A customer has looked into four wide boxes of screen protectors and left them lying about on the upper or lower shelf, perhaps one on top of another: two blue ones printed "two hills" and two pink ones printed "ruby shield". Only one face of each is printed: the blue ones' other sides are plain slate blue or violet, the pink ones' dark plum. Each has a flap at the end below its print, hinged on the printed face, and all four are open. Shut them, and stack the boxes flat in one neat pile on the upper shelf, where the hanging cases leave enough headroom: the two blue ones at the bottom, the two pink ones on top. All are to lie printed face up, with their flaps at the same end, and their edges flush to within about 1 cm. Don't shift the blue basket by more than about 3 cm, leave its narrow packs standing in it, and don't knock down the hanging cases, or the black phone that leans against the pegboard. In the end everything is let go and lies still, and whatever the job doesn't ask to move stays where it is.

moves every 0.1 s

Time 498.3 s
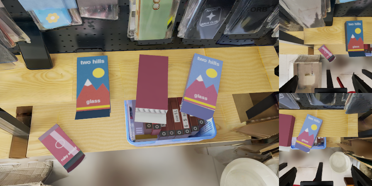C564 R581582300498589546600498508092 L435581288497588547600500506092

R489505501503499500500
R477510503506499500500
R464514502510499501500
R460512499512500502500
R459514497512506505495
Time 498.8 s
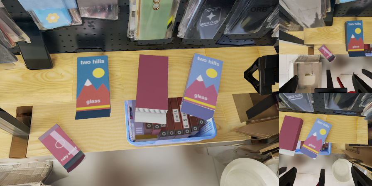C564 R568588303494583555599498514091 L435581288497588547600500506092

R460515497512512508495
R461517496511519514495
R463517496512526519500
R465517495512532525500
R466517494511536530500
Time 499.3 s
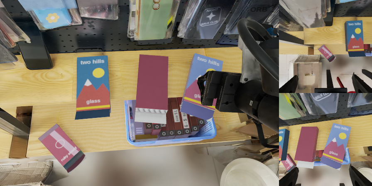C564 R547598301489572569599517499086 L435581288497588547600500506092

R469516494511538535500
R470515494511539538500
R472514495511537537500
R473513496511534536500
R474516497510529532500
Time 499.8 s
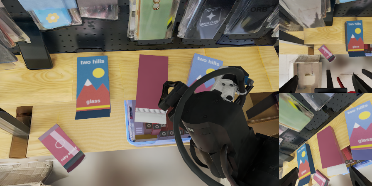C564 R528607298487556582576559472086 L435581288497588547600500506092

R474518496510526528500
R474517496510521524495
R474517496510518521495
R475517496510515518500
R474517496510513515500
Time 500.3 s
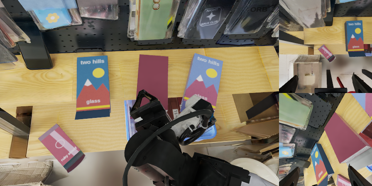C564 R512616296487542590549582468081 L435581288497588547600500506092

R475517495510511512500
R475517495509510511500
R476517495509508510500
R476516496509507510500
R477514496509507509500
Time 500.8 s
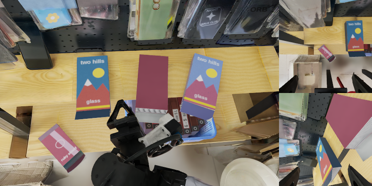C564 R499625294488531594532591475081 L435581288497588547600500506092

R477513497508506508500
R476509498508506509500
R474505500509505510500
R475504500509504510500
R477507500508504508500
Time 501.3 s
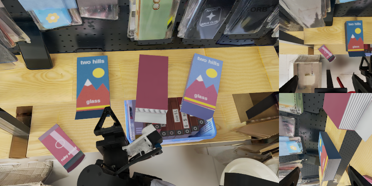C564 R489633294488520597517597483081 L435581288497588547600500506092

R479507501507504505500
R478507501507503505500
R479507501507503506500
R479509500506502504500
R480509500505502503500
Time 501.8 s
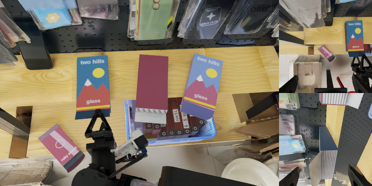C564 R482638295488510599505599490081 L435581288497588547600500506092

R481507500505501503500
R486503499504501502500
R491501498
R494498498
R494496498
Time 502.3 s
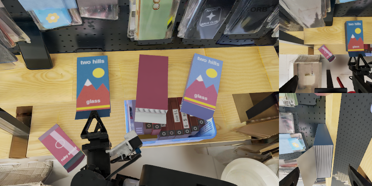C564 R479640296488507599503600493081 L435581288497588547600500506092

R494496498
R496497498
R498499499
hold
hold
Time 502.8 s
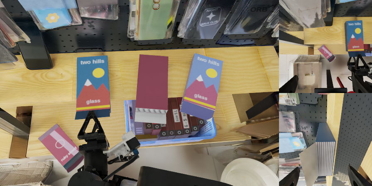C564 R478640295489506599503600494081 L435581288497588547600500506092

hold
hold
R498499501500500500488
R496498502500501500488
R497500497500501500480
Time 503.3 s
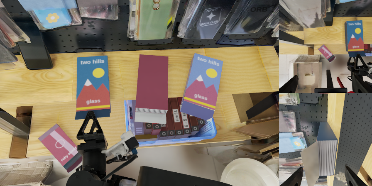C564 R477639295489506599502600495066 L435581288497588547600500506092

R500503491499500499485
R502512491499500499488
R503517494500500500495
R505524500
R504529503
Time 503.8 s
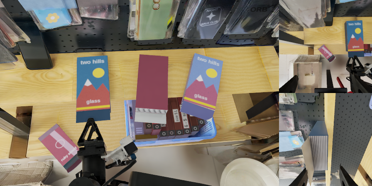C564 R476644293489505599501600495051 L435581288497588547600500506092

R503520504
R502510504
R501503511
R500503518
R500504521
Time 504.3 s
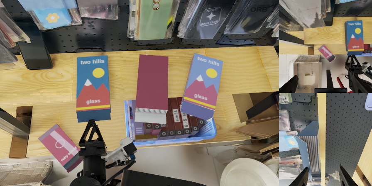C564 R476647294490505599502600495051 L435581288497588547600500506092

R500504524
R500503518
R499502512
R499502508
R500501507
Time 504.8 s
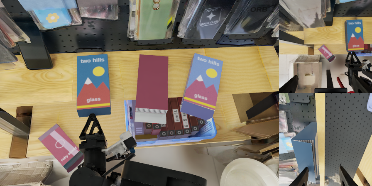C564 R476648298490505599502600495051 L435581288497588547600500506092

R501501507
R501501507
R501501505
R501501503
hold
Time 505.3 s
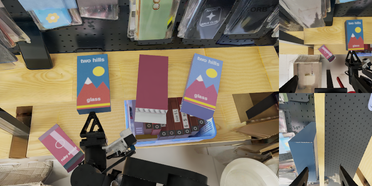C564 R476648299489506599502600495051 L435581288497588547600500506092

hold
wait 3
R504501489
R506500478
R528494479499503499512
R546485482498505501512
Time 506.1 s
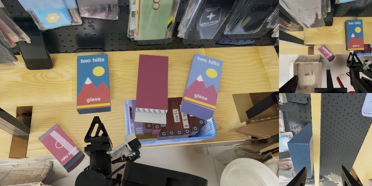C564 R481651296489508599509599493059 L435581288497588547600500506092

R561472492499508505518
R567465499500510508513
R572471505500513508518
R575476510500515507512
R575482511500516507511
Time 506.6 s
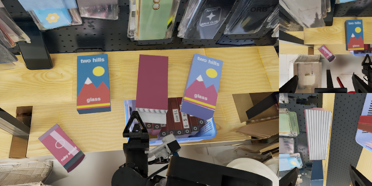C564 R509643297502511599507599489087 L435581288497588547600500506092

R576487511500517506506
R577491509501518505500
R576492506501519506500
R571488500501516505500
R566483496501514506500
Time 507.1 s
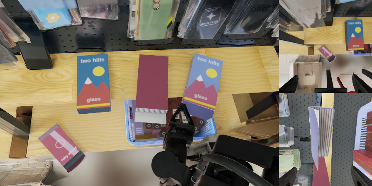C564 R541641300524513596503599485091 L435581288497588547600500506092

R548484505502509505500
R530488516502505505500
R515495523
R508499524499497499500
R500500516499496499500
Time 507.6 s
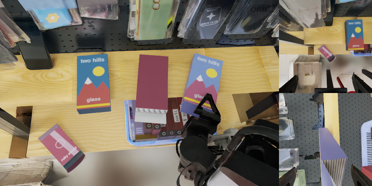C564 R554638307533513594497599487091 L435581288497588547600500506092

R494500509499496499500
R492498504500497500500
R495498503
R497498502
R497498501
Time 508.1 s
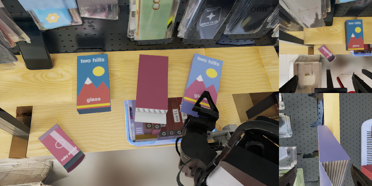C564 R553638308530514594498599486091 L435581288497588547600500506092

R498498501
R498498501
hold
hold
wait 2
R500498500501500500491
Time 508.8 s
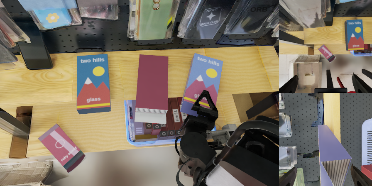C564 R553638308530514594498599486089 L435581288497588547600500506092

R501497500501500500491
R501497499501500500484
R500497499501500500488
R500496499501500500483
R501495499501500500488
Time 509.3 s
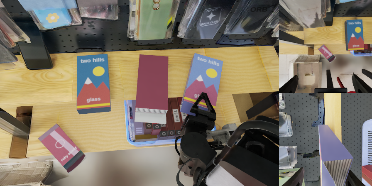C564 R553637309530513594499599487063 L435581288497588547600500506092

R501494499502500500487
R501494499502500501492
R502495499502500500460
R502496499501500500460
R502498499500500500467
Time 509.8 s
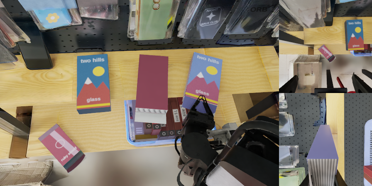C564 R553636309530512595499599488029 L435581288497588547600500506092

R501499498500500500472
R501498499501500501472
R502498499501501501472
R500490498
R497482497502501500490
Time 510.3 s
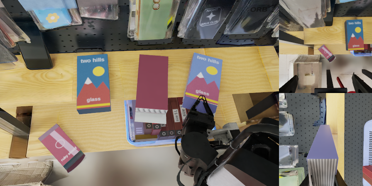C564 R553635309530512595499599487029 L435581288497588547600500506092

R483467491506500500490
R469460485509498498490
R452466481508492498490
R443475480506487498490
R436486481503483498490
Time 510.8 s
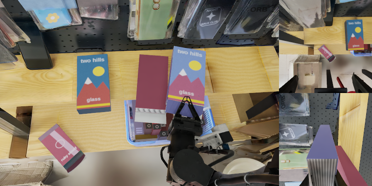C564 R535624302515504599501600496029 L435581288497588547600500506092

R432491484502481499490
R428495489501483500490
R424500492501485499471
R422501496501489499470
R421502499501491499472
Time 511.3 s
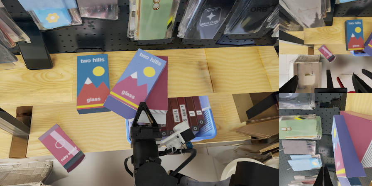C564 R506620298496500600499600499000 L435581288497588547600500506092

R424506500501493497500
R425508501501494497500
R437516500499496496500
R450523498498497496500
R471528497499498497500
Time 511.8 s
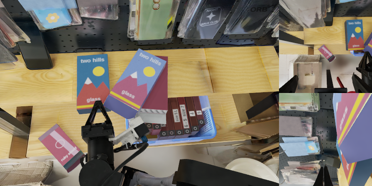C564 R481623300489500599501600500000 L435581288497588547600500506092

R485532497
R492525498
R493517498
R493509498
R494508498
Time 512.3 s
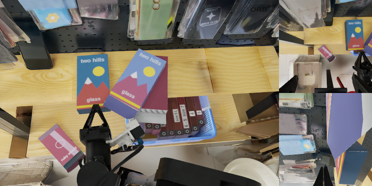C564 R480628300489500599502600500000 L435581288497588547600500506092

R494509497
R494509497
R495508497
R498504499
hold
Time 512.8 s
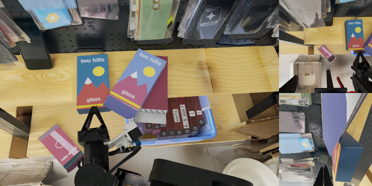C564 R479630299488501599503600500000 L435581288497588547600500506092

hold
hold
R500501494499501500514
R501501488499502500511
R503500483500503501520
R505500483500504502512
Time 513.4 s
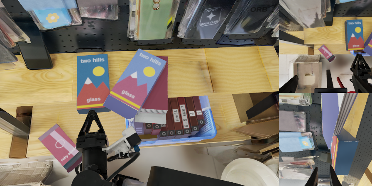C564 R478630295489501599502600500021 L435581288497588547600500506092

R512502488500506501520
R518504493500508499514
R527506500499511499520
R533510504499513496514
R538510509499514497519
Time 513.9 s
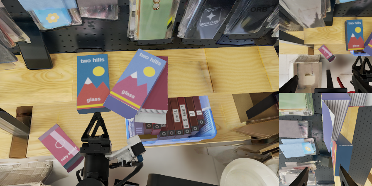C564 R483630293499500600499600500054 L435581288497588547600500506092

R540510514499515497513
R538510520499513496511
R534508525499511496505
R527507527499507496500
R521506527499504496500
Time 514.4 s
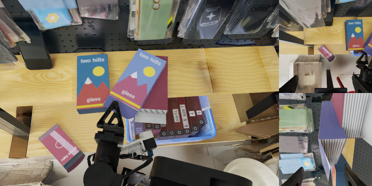C564 R494630301514500599499600500068 L435581288497588547600500506092

R516506526499501496500
R513506525499499496500
R508507517499497496500
R504507510499497496500
R502507505499497496500
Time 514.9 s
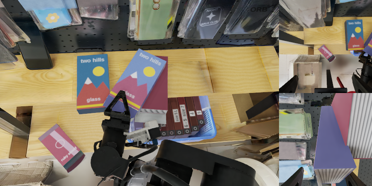C564 R497631307516500599499600500068 L435581288497588547600500506092

R503505503499497497500
R503504503499498497500
R504504503499498497500
R504503503
R503502502
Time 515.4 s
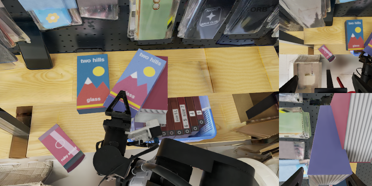C564 R497632308515500599501600499068 L435581288497588547600500506092

hold
hold
hold
hold
R501498500
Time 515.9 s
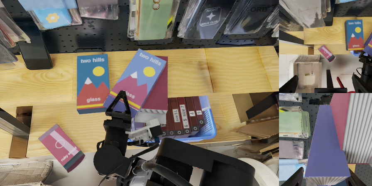C564 R497633308514501599503600499068 L435581288497588547600500506092

R501498500500501501460
R501498500500501501460
R501497500500501501460
R501496500501500502469
R500496500501500502471
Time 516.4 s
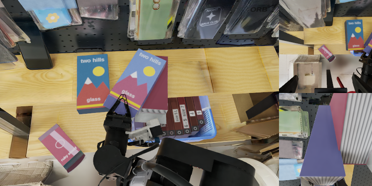C564 R498633308514501599504600499029 L435581288497588547600500506092

R500496500501500502471
R500497500500500501472
R497487495500497501490
R493477490501494501490
R483475483501484503490
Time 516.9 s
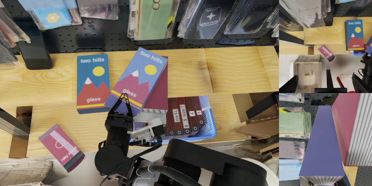C564 R498629307512501599503600499029 L435581288497588547600500506092

R473478477500474502490
R464486473499467500490
R458489473498464501490
R451490474499464502490
R446489474499464503490
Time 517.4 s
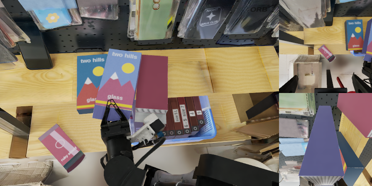C564 R490625300481503598505600497029 L435581288497588547600500506092

R449498485500472503490
R456505496502480503490
R468513500502488503490
R478522500501492500490
R487517500501496499490
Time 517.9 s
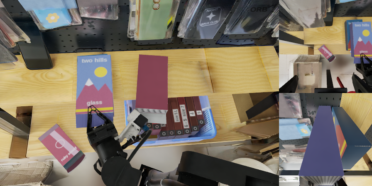C564 R477629297457503590503600498029 L435581288497588547600500506092

R490507501
R491501501
R491499501
R491500501
R494500501
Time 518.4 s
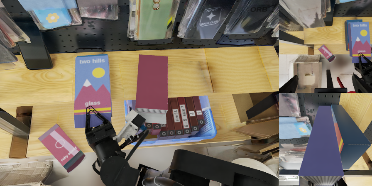C564 R476630298456502590502600499029 L435581288497588547600500506092

R496501500
R498500500
hold
hold
hold
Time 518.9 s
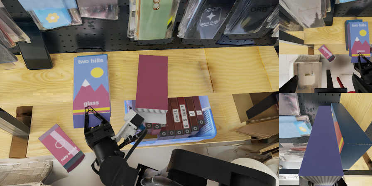C564 R475630298456502590503600499029 L435581288497588547600500506092

R500500500499500500540
R500500500499500500540
R500500500500500500532
hold
R501502499
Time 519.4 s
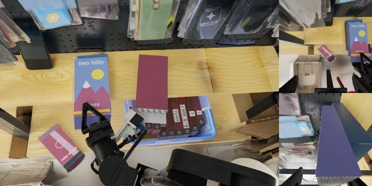C564 R475630298456501590502600499070 L435581288497588547600500506092

R501502499
R501502499
R501502499
R503503495499504500500
R504504490499509500500
R506506485499514500500
R507507482499517500500
R511511482499520499500
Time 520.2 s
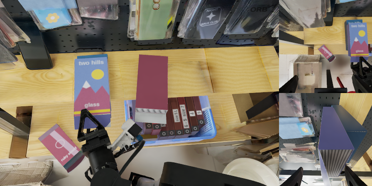C564 R475630293464501593501600500070 L435581288497588547600500506092

R514511483499523499500
R515511484499522499500
R515509485500521499500
R514508491500516499500
R511507495500511498500
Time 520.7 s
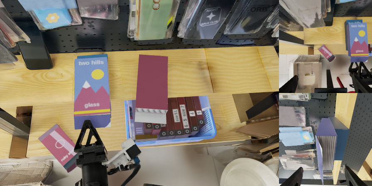C564 R477632288484500599501600500070 L435581288497588547600500506092

R508505498500507498489
R504506498500504499489
R503507498499502499480
R502508498499502499485
R502508498500502499479
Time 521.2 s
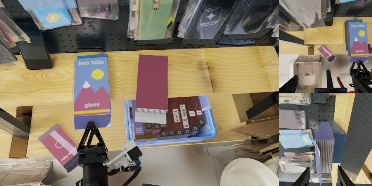C564 R478633288487500599502600500041 L435581288497588547600500506092

R502508499500502500485
R501509499500502499482
R501508499500502499489
R501506499500502499495
R502506499
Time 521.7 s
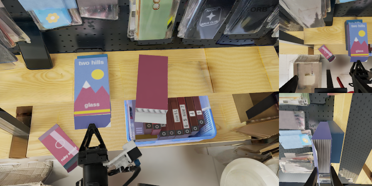C564 R478634288487500599501600500020 L435581288497588547600500506092

R502505499
R502505499
R502505499
R502505499
R502504499
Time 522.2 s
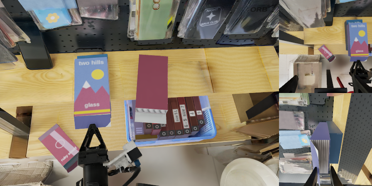C564 R478635288488500599502600500020 L435581288497588547600500506092

R501502499
hold
hold
hold
hold
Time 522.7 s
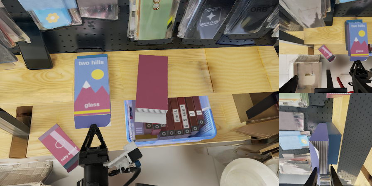C564 R479635288489500599502600500020 L435581288497588547600500506092

hold
R497502507
R496504515
R496504522
R497503527
R497501528
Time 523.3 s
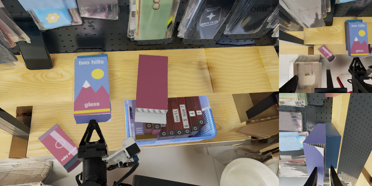C564 R478636292491500600502600500020 L435581288497588547600500506092

R496500527
R496500522
R497500519
R497501513
R498501510
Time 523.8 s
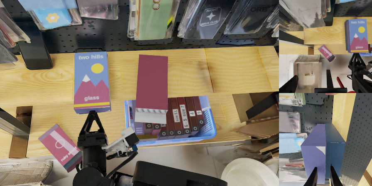C564 R477636298490500600503600500020 L435581288497588547600500506092

R499501508
R499501507
R499501507
R499501507
R500500506
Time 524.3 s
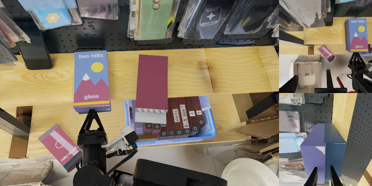C564 R477636299489501599503600500020 L435581288497588547600500506092

R500500504
hold
hold
hold
hold
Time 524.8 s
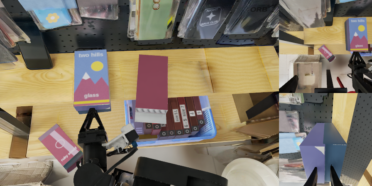C564 R477636300489501599502600500020 L435581288497588547600500506092

R502502489500499497500
R504503478500499494500
R505513475502496475514
R505522474505492457514
R505530478508490443519
R504538480509488434513
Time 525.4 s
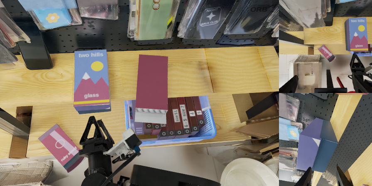C564 R478643294483503598538592504043 L435581288497588547600500506092

R500543479510485432518
R497544477510483433513
R495549476511481435518
R494552475512480436512
R494556474513478436516
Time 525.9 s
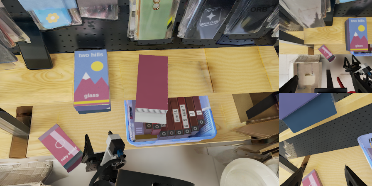C564 R478663289469514594590536525072 L435581288497588547600500506092

R492555473514476438511
R488554473517474440513
R483552473519472442508
R479550472523471443508
R476548471526469445500
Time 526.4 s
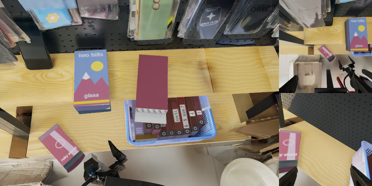C564 R474687281455527585576461552090 L435581288497588547600500506092

R473547470529468447500
R472545470532468448500
R469539471536468451500
R468534471539468452500
R470526474540471457500
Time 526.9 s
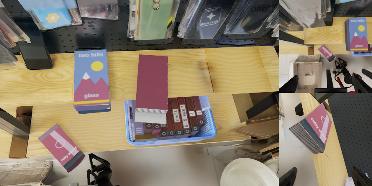C564 R464707273441529575514412545091 L435581288497588547600500506092

R471520476539474461500
R481510482528482474500
R489502486518488484500
R495498490509493492500
R496496491505496497500
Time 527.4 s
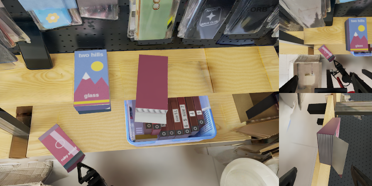C564 R458712270435527571481404520091 L435581288497588547600500506092

R497496492503497499500
R497496492502498500500
R498498493
R499499495
R500499498
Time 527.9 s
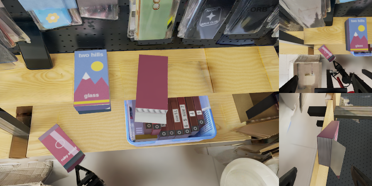C564 R457711268434526570480404517091 L435581288497588547600500506092

hold
hold
R494500506501500501500
R488500512503500503500
R483500518504500504500
R484501522504501503500
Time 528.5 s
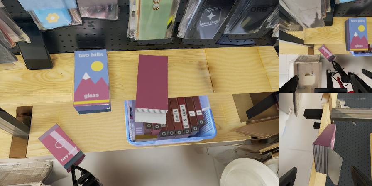C564 R453711269432521570484402514091 L435581288497588547600500506092

R486502525505502502500
R486502524505501502500
R488504522505501502500
R489505521505500502500
R494503516503500500491
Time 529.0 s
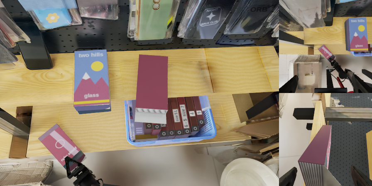C564 R446711276432512572491401508089 L435581288497588547600500506092

R498502511502500499491
R500499507501501499484
R500498507500501499488
R500498507500501499483
R501497507500501499488
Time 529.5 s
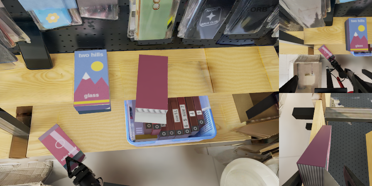C564 R446711277431512572490401507063 L435581288497588547600500506092

R500496507500501499487
R501495507500501499492
R500495507500501500460
R500494507500501500460
R499493507500501500467
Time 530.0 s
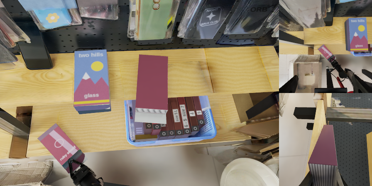C564 R446711277431513571489401507030 L435581288497588547600500506092

R499493508500501500471
R498492508500501501471
R497491508500502501471
R497491507
R497491505
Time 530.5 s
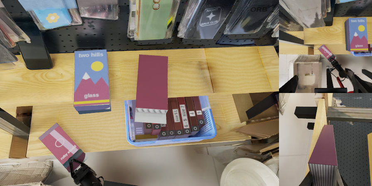C564 R447712277431514571488401508030 L435581288497588547600500506092

R497492504
R497493502
R497494501
R497494500
R498495500
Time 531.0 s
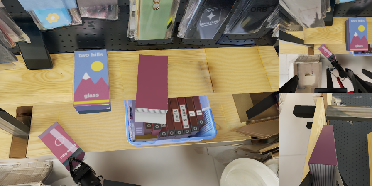C564 R446711278432514572488401508030 L435581288497588547600500506092

R499497500
hold
hold
hold
hold
R501488500499499501490
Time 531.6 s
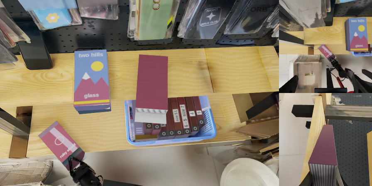C564 R447710279432514572488401508030 L435581288497588547600500506092

R503476500499498500490
R505466507495495498490
R506462515492492496490
R509460518490489495490
R511461514490487495490
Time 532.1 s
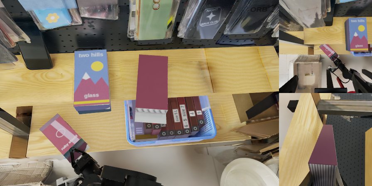C564 R452695285431523569481403514030 L435581288497588547600500506092

R511458500492483497490
R510455488493480498490
R509449478496479500490
R509444472498478502490
R510441469500478503490
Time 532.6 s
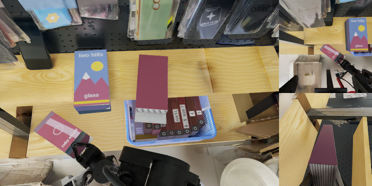C564 R458674283422528555477404517030 L435581288497588547600500506092

R511440469502479504490
R511439472504483505490
R512438475505486506490
R513437481506492507490
R513438485506497508490
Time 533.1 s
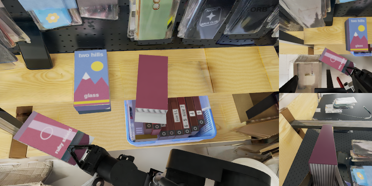C564 R464641274411515543487401508030 L435581288497588547600500506092

R513440491508504508490
R513442496509510509490
R512451503509517507490
R513461511508522504490
R513476518505527501490
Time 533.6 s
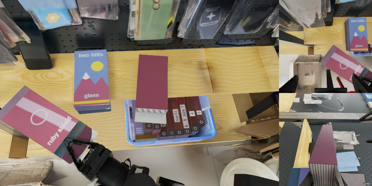C564 R469617274418498558501400497030 L435581288497588547600500506092

R512481523504530500490
R508486527503532500490
R508488530502533500490
R507497531499535499490
R506511531497536497490
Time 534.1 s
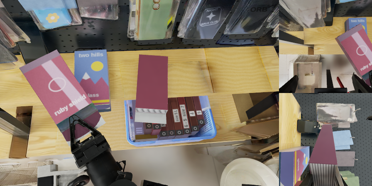C564 R473609285448494585502400494030 L435581288497588547600500506092

R506522531495536496490
R507525530494536495490
R507528527495533497490
R507530525496530500490
R505536517497520499490
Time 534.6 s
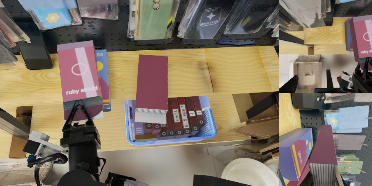C564 R474614295486499599498400499029 L435581288497588547600500506092

R505539511498512498490
R502530506499506499490
R498522504499502498490
R496516504
R495515504
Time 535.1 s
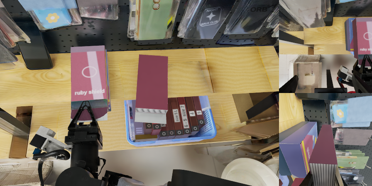C564 R476619296494500600499400500029 L435581288497588547600500506092

R495515503
R495515503
R495513503
R496507502
R497502501
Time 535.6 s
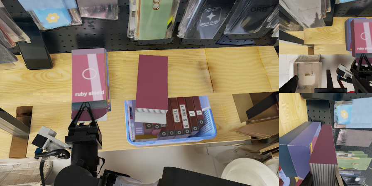C564 R475623297494501600497400500029 L435581288497588547600500506092

R498500500
hold
hold
hold
R499501500500500500540
R499501500500500500540
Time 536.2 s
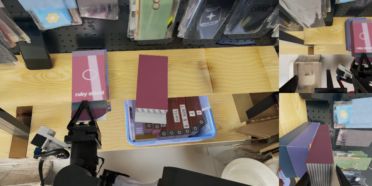C564 R475622297494500600497400500038 L435581288497588547600500506092

R500501500500500500539
R501503499500500499510
R501503499500500499505
R501503500
R501503500
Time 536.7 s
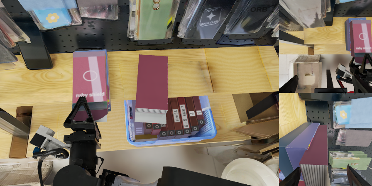C564 R475622297494500600498400500077 L435581288497588547600500506092

R501502499
R505507489500499499500
R508512479500497499500
R511518472499496497500
R510520467499495495500
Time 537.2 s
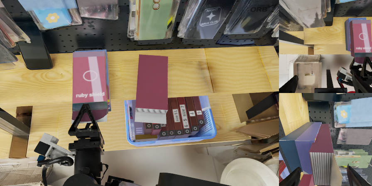C564 R477625293491500600499400500077 L435581288497588547600500506092

R508513476499497497500
R507507487
R506507495500501499492
R505509496500501499492
R505514497500501498484
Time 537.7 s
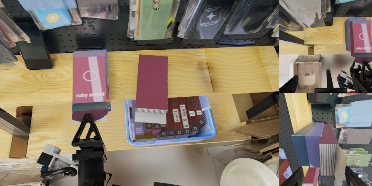C564 R477628289489500599500400500067 L435581288497588547600500506092

R504517497499500497488
R504516498499500497487
R504514498499500497492
R504512498
R504509498
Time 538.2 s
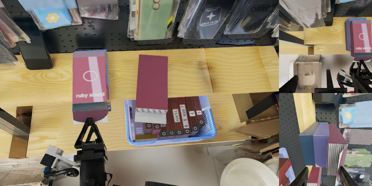C564 R478631289489500599498400500051 L435581288497588547600500506092

R504507498
R504506498
R503505498
R502503498
R501502499
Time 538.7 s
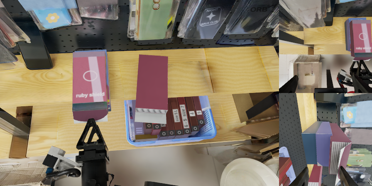C564 R478632289489501599498400501051 L435581288497588547600500506092

hold
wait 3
R499502506
R498503513
R497502519
R496499524
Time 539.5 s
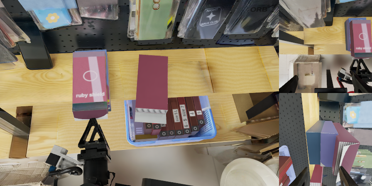C564 R479635290489502599495400501051 L435581288497588547600500506092

R494495526
R491492525501499504500
R490491521501499504500
R490492517501498504500
R491492513501498503500
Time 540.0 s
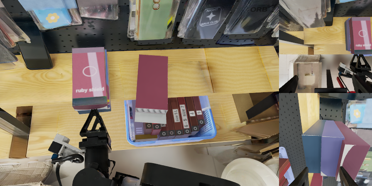C564 R479636297490502600494400502051 L435581288497588547600500506092

R492492510501498503500
R492491509501499503500
R493491508501499503500
R493491508501499504500
R493491508501499504500
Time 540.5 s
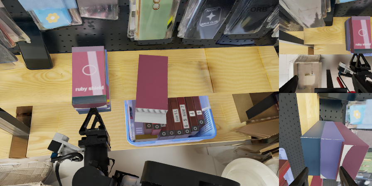C564 R478635298490502599495400501051 L435581288497588547600500506092

R494493506501499503500
R496495503
R498497501
R499498501
R499498501
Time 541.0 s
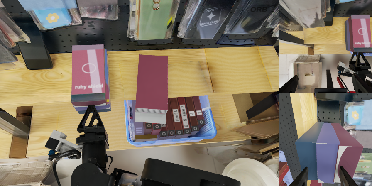C564 R477634299489501599497400501051 L435581288497588547600500506092

hold
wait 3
R501500503
R502500505
R502500504
R501500502
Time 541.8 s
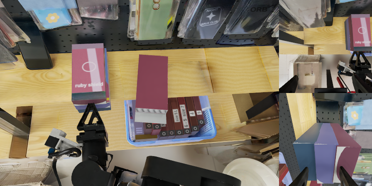C564 R477633300488501599498400501051 L435581288497588547600500506092

R501501501
hold
R504501490
R506502479
R518505476499502499515
R530511475497503497515
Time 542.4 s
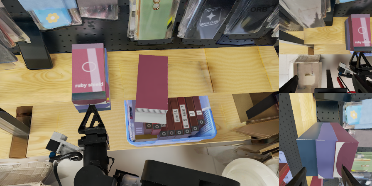C564 R479635297488501599497400501062 L435581288497588547600500506092

R545509479496504498522
R553501484496504502515
R562497488497506504518
R569500492497507504512
R571499502498512504506
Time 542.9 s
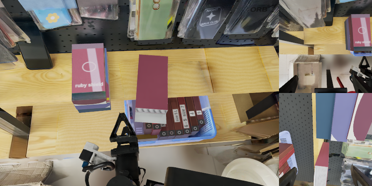C564 R501639293492507599492401507091 L435581288497588547600500506092

R570495513499517505500
R550492522500514505500
R532492525501509505500
R517494525501503503500
R507496523
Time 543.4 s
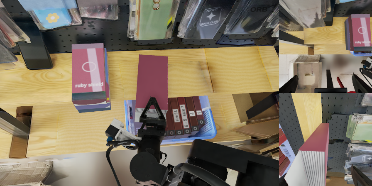C564 R517637304508507599499400507091 L435581288497588547600500506092

R501499513499498498500
R497500504499497498500
R497501498499497498500
R499501497
R500501497
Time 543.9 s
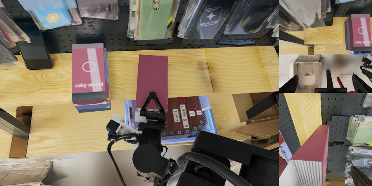C564 R517637307506507600499400507091 L435581288497588547600500506092

R501501497
R501501497
R501500498
R501500498
R501500498
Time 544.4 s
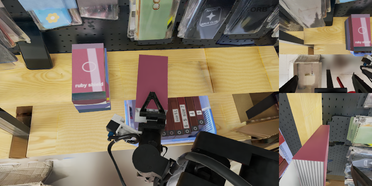C564 R517638307506508600498400508091 L435581288497588547600500506092

R502499499
R502500499
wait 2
R500498500
R500498500
R500498500500500501460
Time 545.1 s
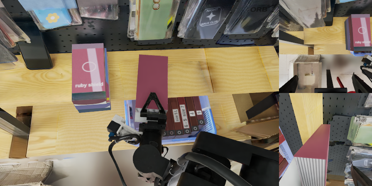C564 R517638307506508599497400508081 L435581288497588547600500506092

R500498500500500501460
R499499500500500501460
R499499500500501501460
R499499500501501501460
R500499500501501501470
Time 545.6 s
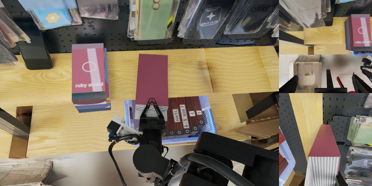C564 R517637306506508599497400508031 L435581288497588547600500506092

R500500500500501501470
R500500500500501500470
R499491491501500507490
R498482481501499514490
R494474466502496532490
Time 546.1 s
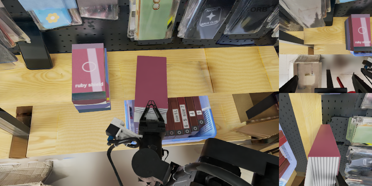C564 R516635303503509600503400509031 L435581288497588547600500506092

R491467458503495549490
R487461465503497560490
R484456475502499565490
R479450487501500568490
R471444494500500570490
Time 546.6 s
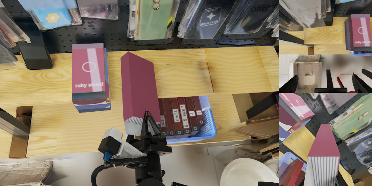C564 R508619291492503600567426507031 L435581288497588547600500506092

R461443498498499571490
R457445499497497572490
R457455500495496573490
R459464500494496572490
R463478502492496572490
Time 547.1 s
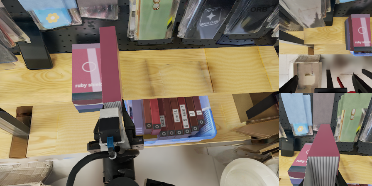C564 R492601292489498599599503511031 L435581288497588547600500506092

R465491504491496572490
R471505507490497571490
R473510509490497571490
R477513511490498572490
R478516513490499572490
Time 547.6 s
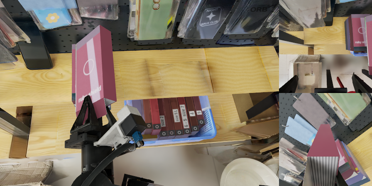C564 R482603293489500599562578507031 L435581288497588547600500506092

R480521513491499567490
R482525514491500563490
R487526512494499545490
R491524509497499529490
R493515507499499515490
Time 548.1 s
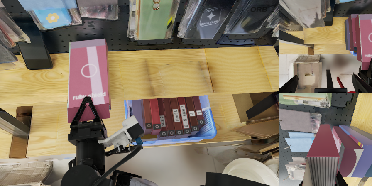C564 R479613296490501599506600500031 L435581288497588547600500506092

R494510506499499506490
R495505505
R496503505
R496503505
R496503505
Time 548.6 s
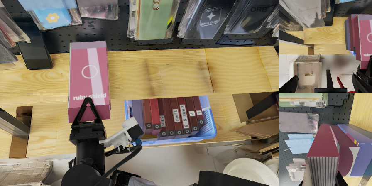C564 R478614297490501599502600499031 L435581288497588547600500506092

R496503504
R496501503
R497499501
R498499501
hold
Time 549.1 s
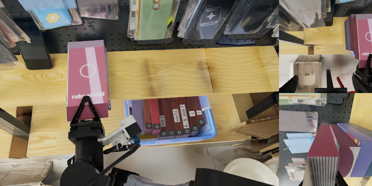C564 R477615298489501599502600499031 L435581288497588547600500506092

hold
hold
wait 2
R501500500500500499540
R501500500500500499540
R501500500500500499539
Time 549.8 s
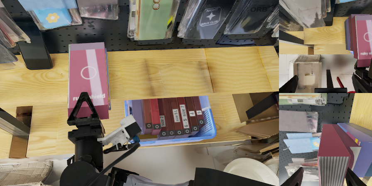C564 R477615298489501599502600499071 L435581288497588547600500506092

R501501500500500499510
R501501499500500499505
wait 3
R501504492
R502507485
R504512478
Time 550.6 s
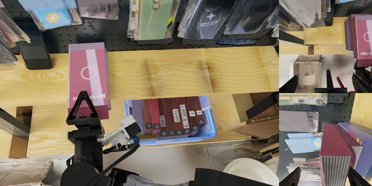C564 R477614297488500599500600500078 L435581288497588547600500506092

R505518471
R507521471499501496500
R508521474499502496500
R508517483499503496500
R507514490499502496500
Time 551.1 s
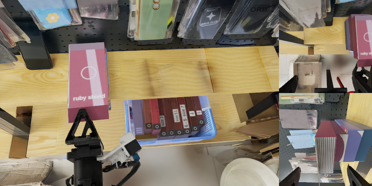C564 R477617288487500599499600500078 L435581288497588547600500506092

R507521495499502496500
R506530496499502496500
R506538497499501496500
R506539497499501496500
R506528497499501497500
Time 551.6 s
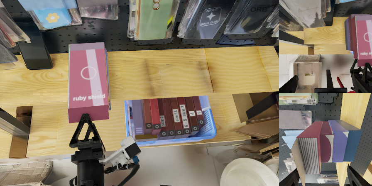C564 R477625288488500599500600500078 L435581288497588547600500506092

R506518497500501497500
R506512497
R506511497499501496500
R506511497499501496500
R506510497499501497500
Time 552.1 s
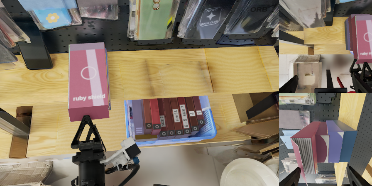C564 R477627288488500599501600500078 L435581288497588547600500506092

R505507497
R504506498
R502504498
R501503498
R500501498
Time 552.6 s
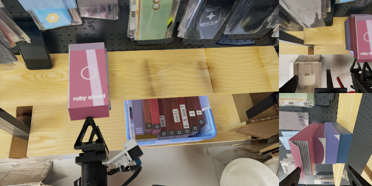C564 R479628288489501599502600499078 L435581288497588547600500506092

hold
hold
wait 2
R498501508
R497501516
R495501522
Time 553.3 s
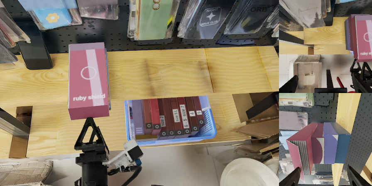C564 R479630289490501599504600499078 L435581288497588547600500506092

R494498527
R492495529
R490493528501499503500
R491493524501498503500
R491494519501498502500
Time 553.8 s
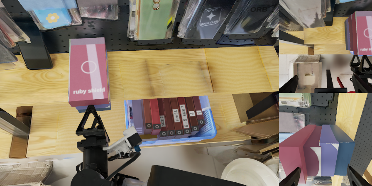C564 R479631297490502600504600499078 L435581288497588547600500506092

R492494514
R493493511
R494493509
R494493509
R494493509
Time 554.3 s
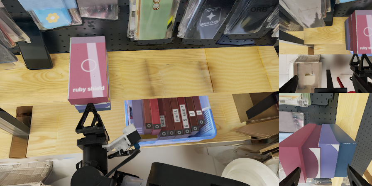C564 R478631298490502599504600499078 L435581288497588547600500506092

R494493509
R496494507
R497497504
R498498501
hold
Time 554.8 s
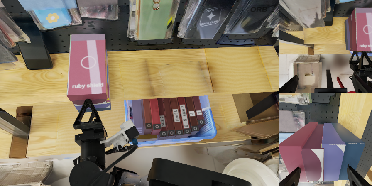C564 R477629300489501599503600499078 L435581288497588547600500506092

hold
hold
hold
R502496492500500501506
R502493484500500501506
R505488473500501501508
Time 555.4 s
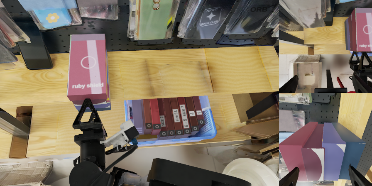C564 R476629299488501599503600499085 L435581288497588547600500506092

R506482462500500501505
R509479462500501501505
R512477469500503502500
R513484481500504502500
R512489489500503502500
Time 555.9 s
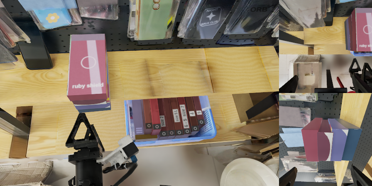C564 R476625288487501599503600499091 L435581288497588547600500506092

R511493493
R510493493
R509492493
R508492493
R506492495
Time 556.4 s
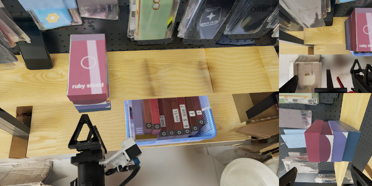C564 R478624287488501599503600499091 L435581288497588547600500506092

R504496497
R502499498
hold
hold
hold
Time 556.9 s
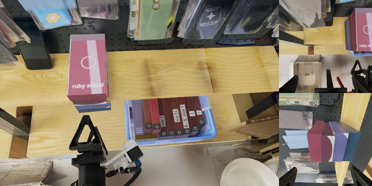C564 R478623287489501599503600499091 L435581288497588547600500506092

hold
hold
hold
hold
hold
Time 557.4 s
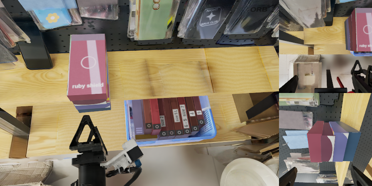C564 R478623287489501599502600499091 L435581288497588547600500506092

hold
hold
hold
hold
hold
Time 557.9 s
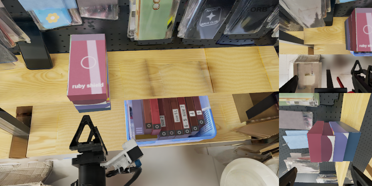C564 R478623287489501599502600499091 L435581288497588547600500506092

hold
hold
hold
hold
hold
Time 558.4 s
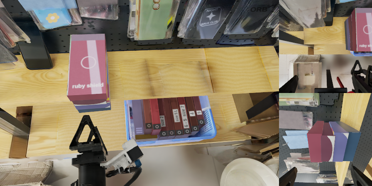C564 R478623287489501599502600499091 L435581288497588547600500506092

done
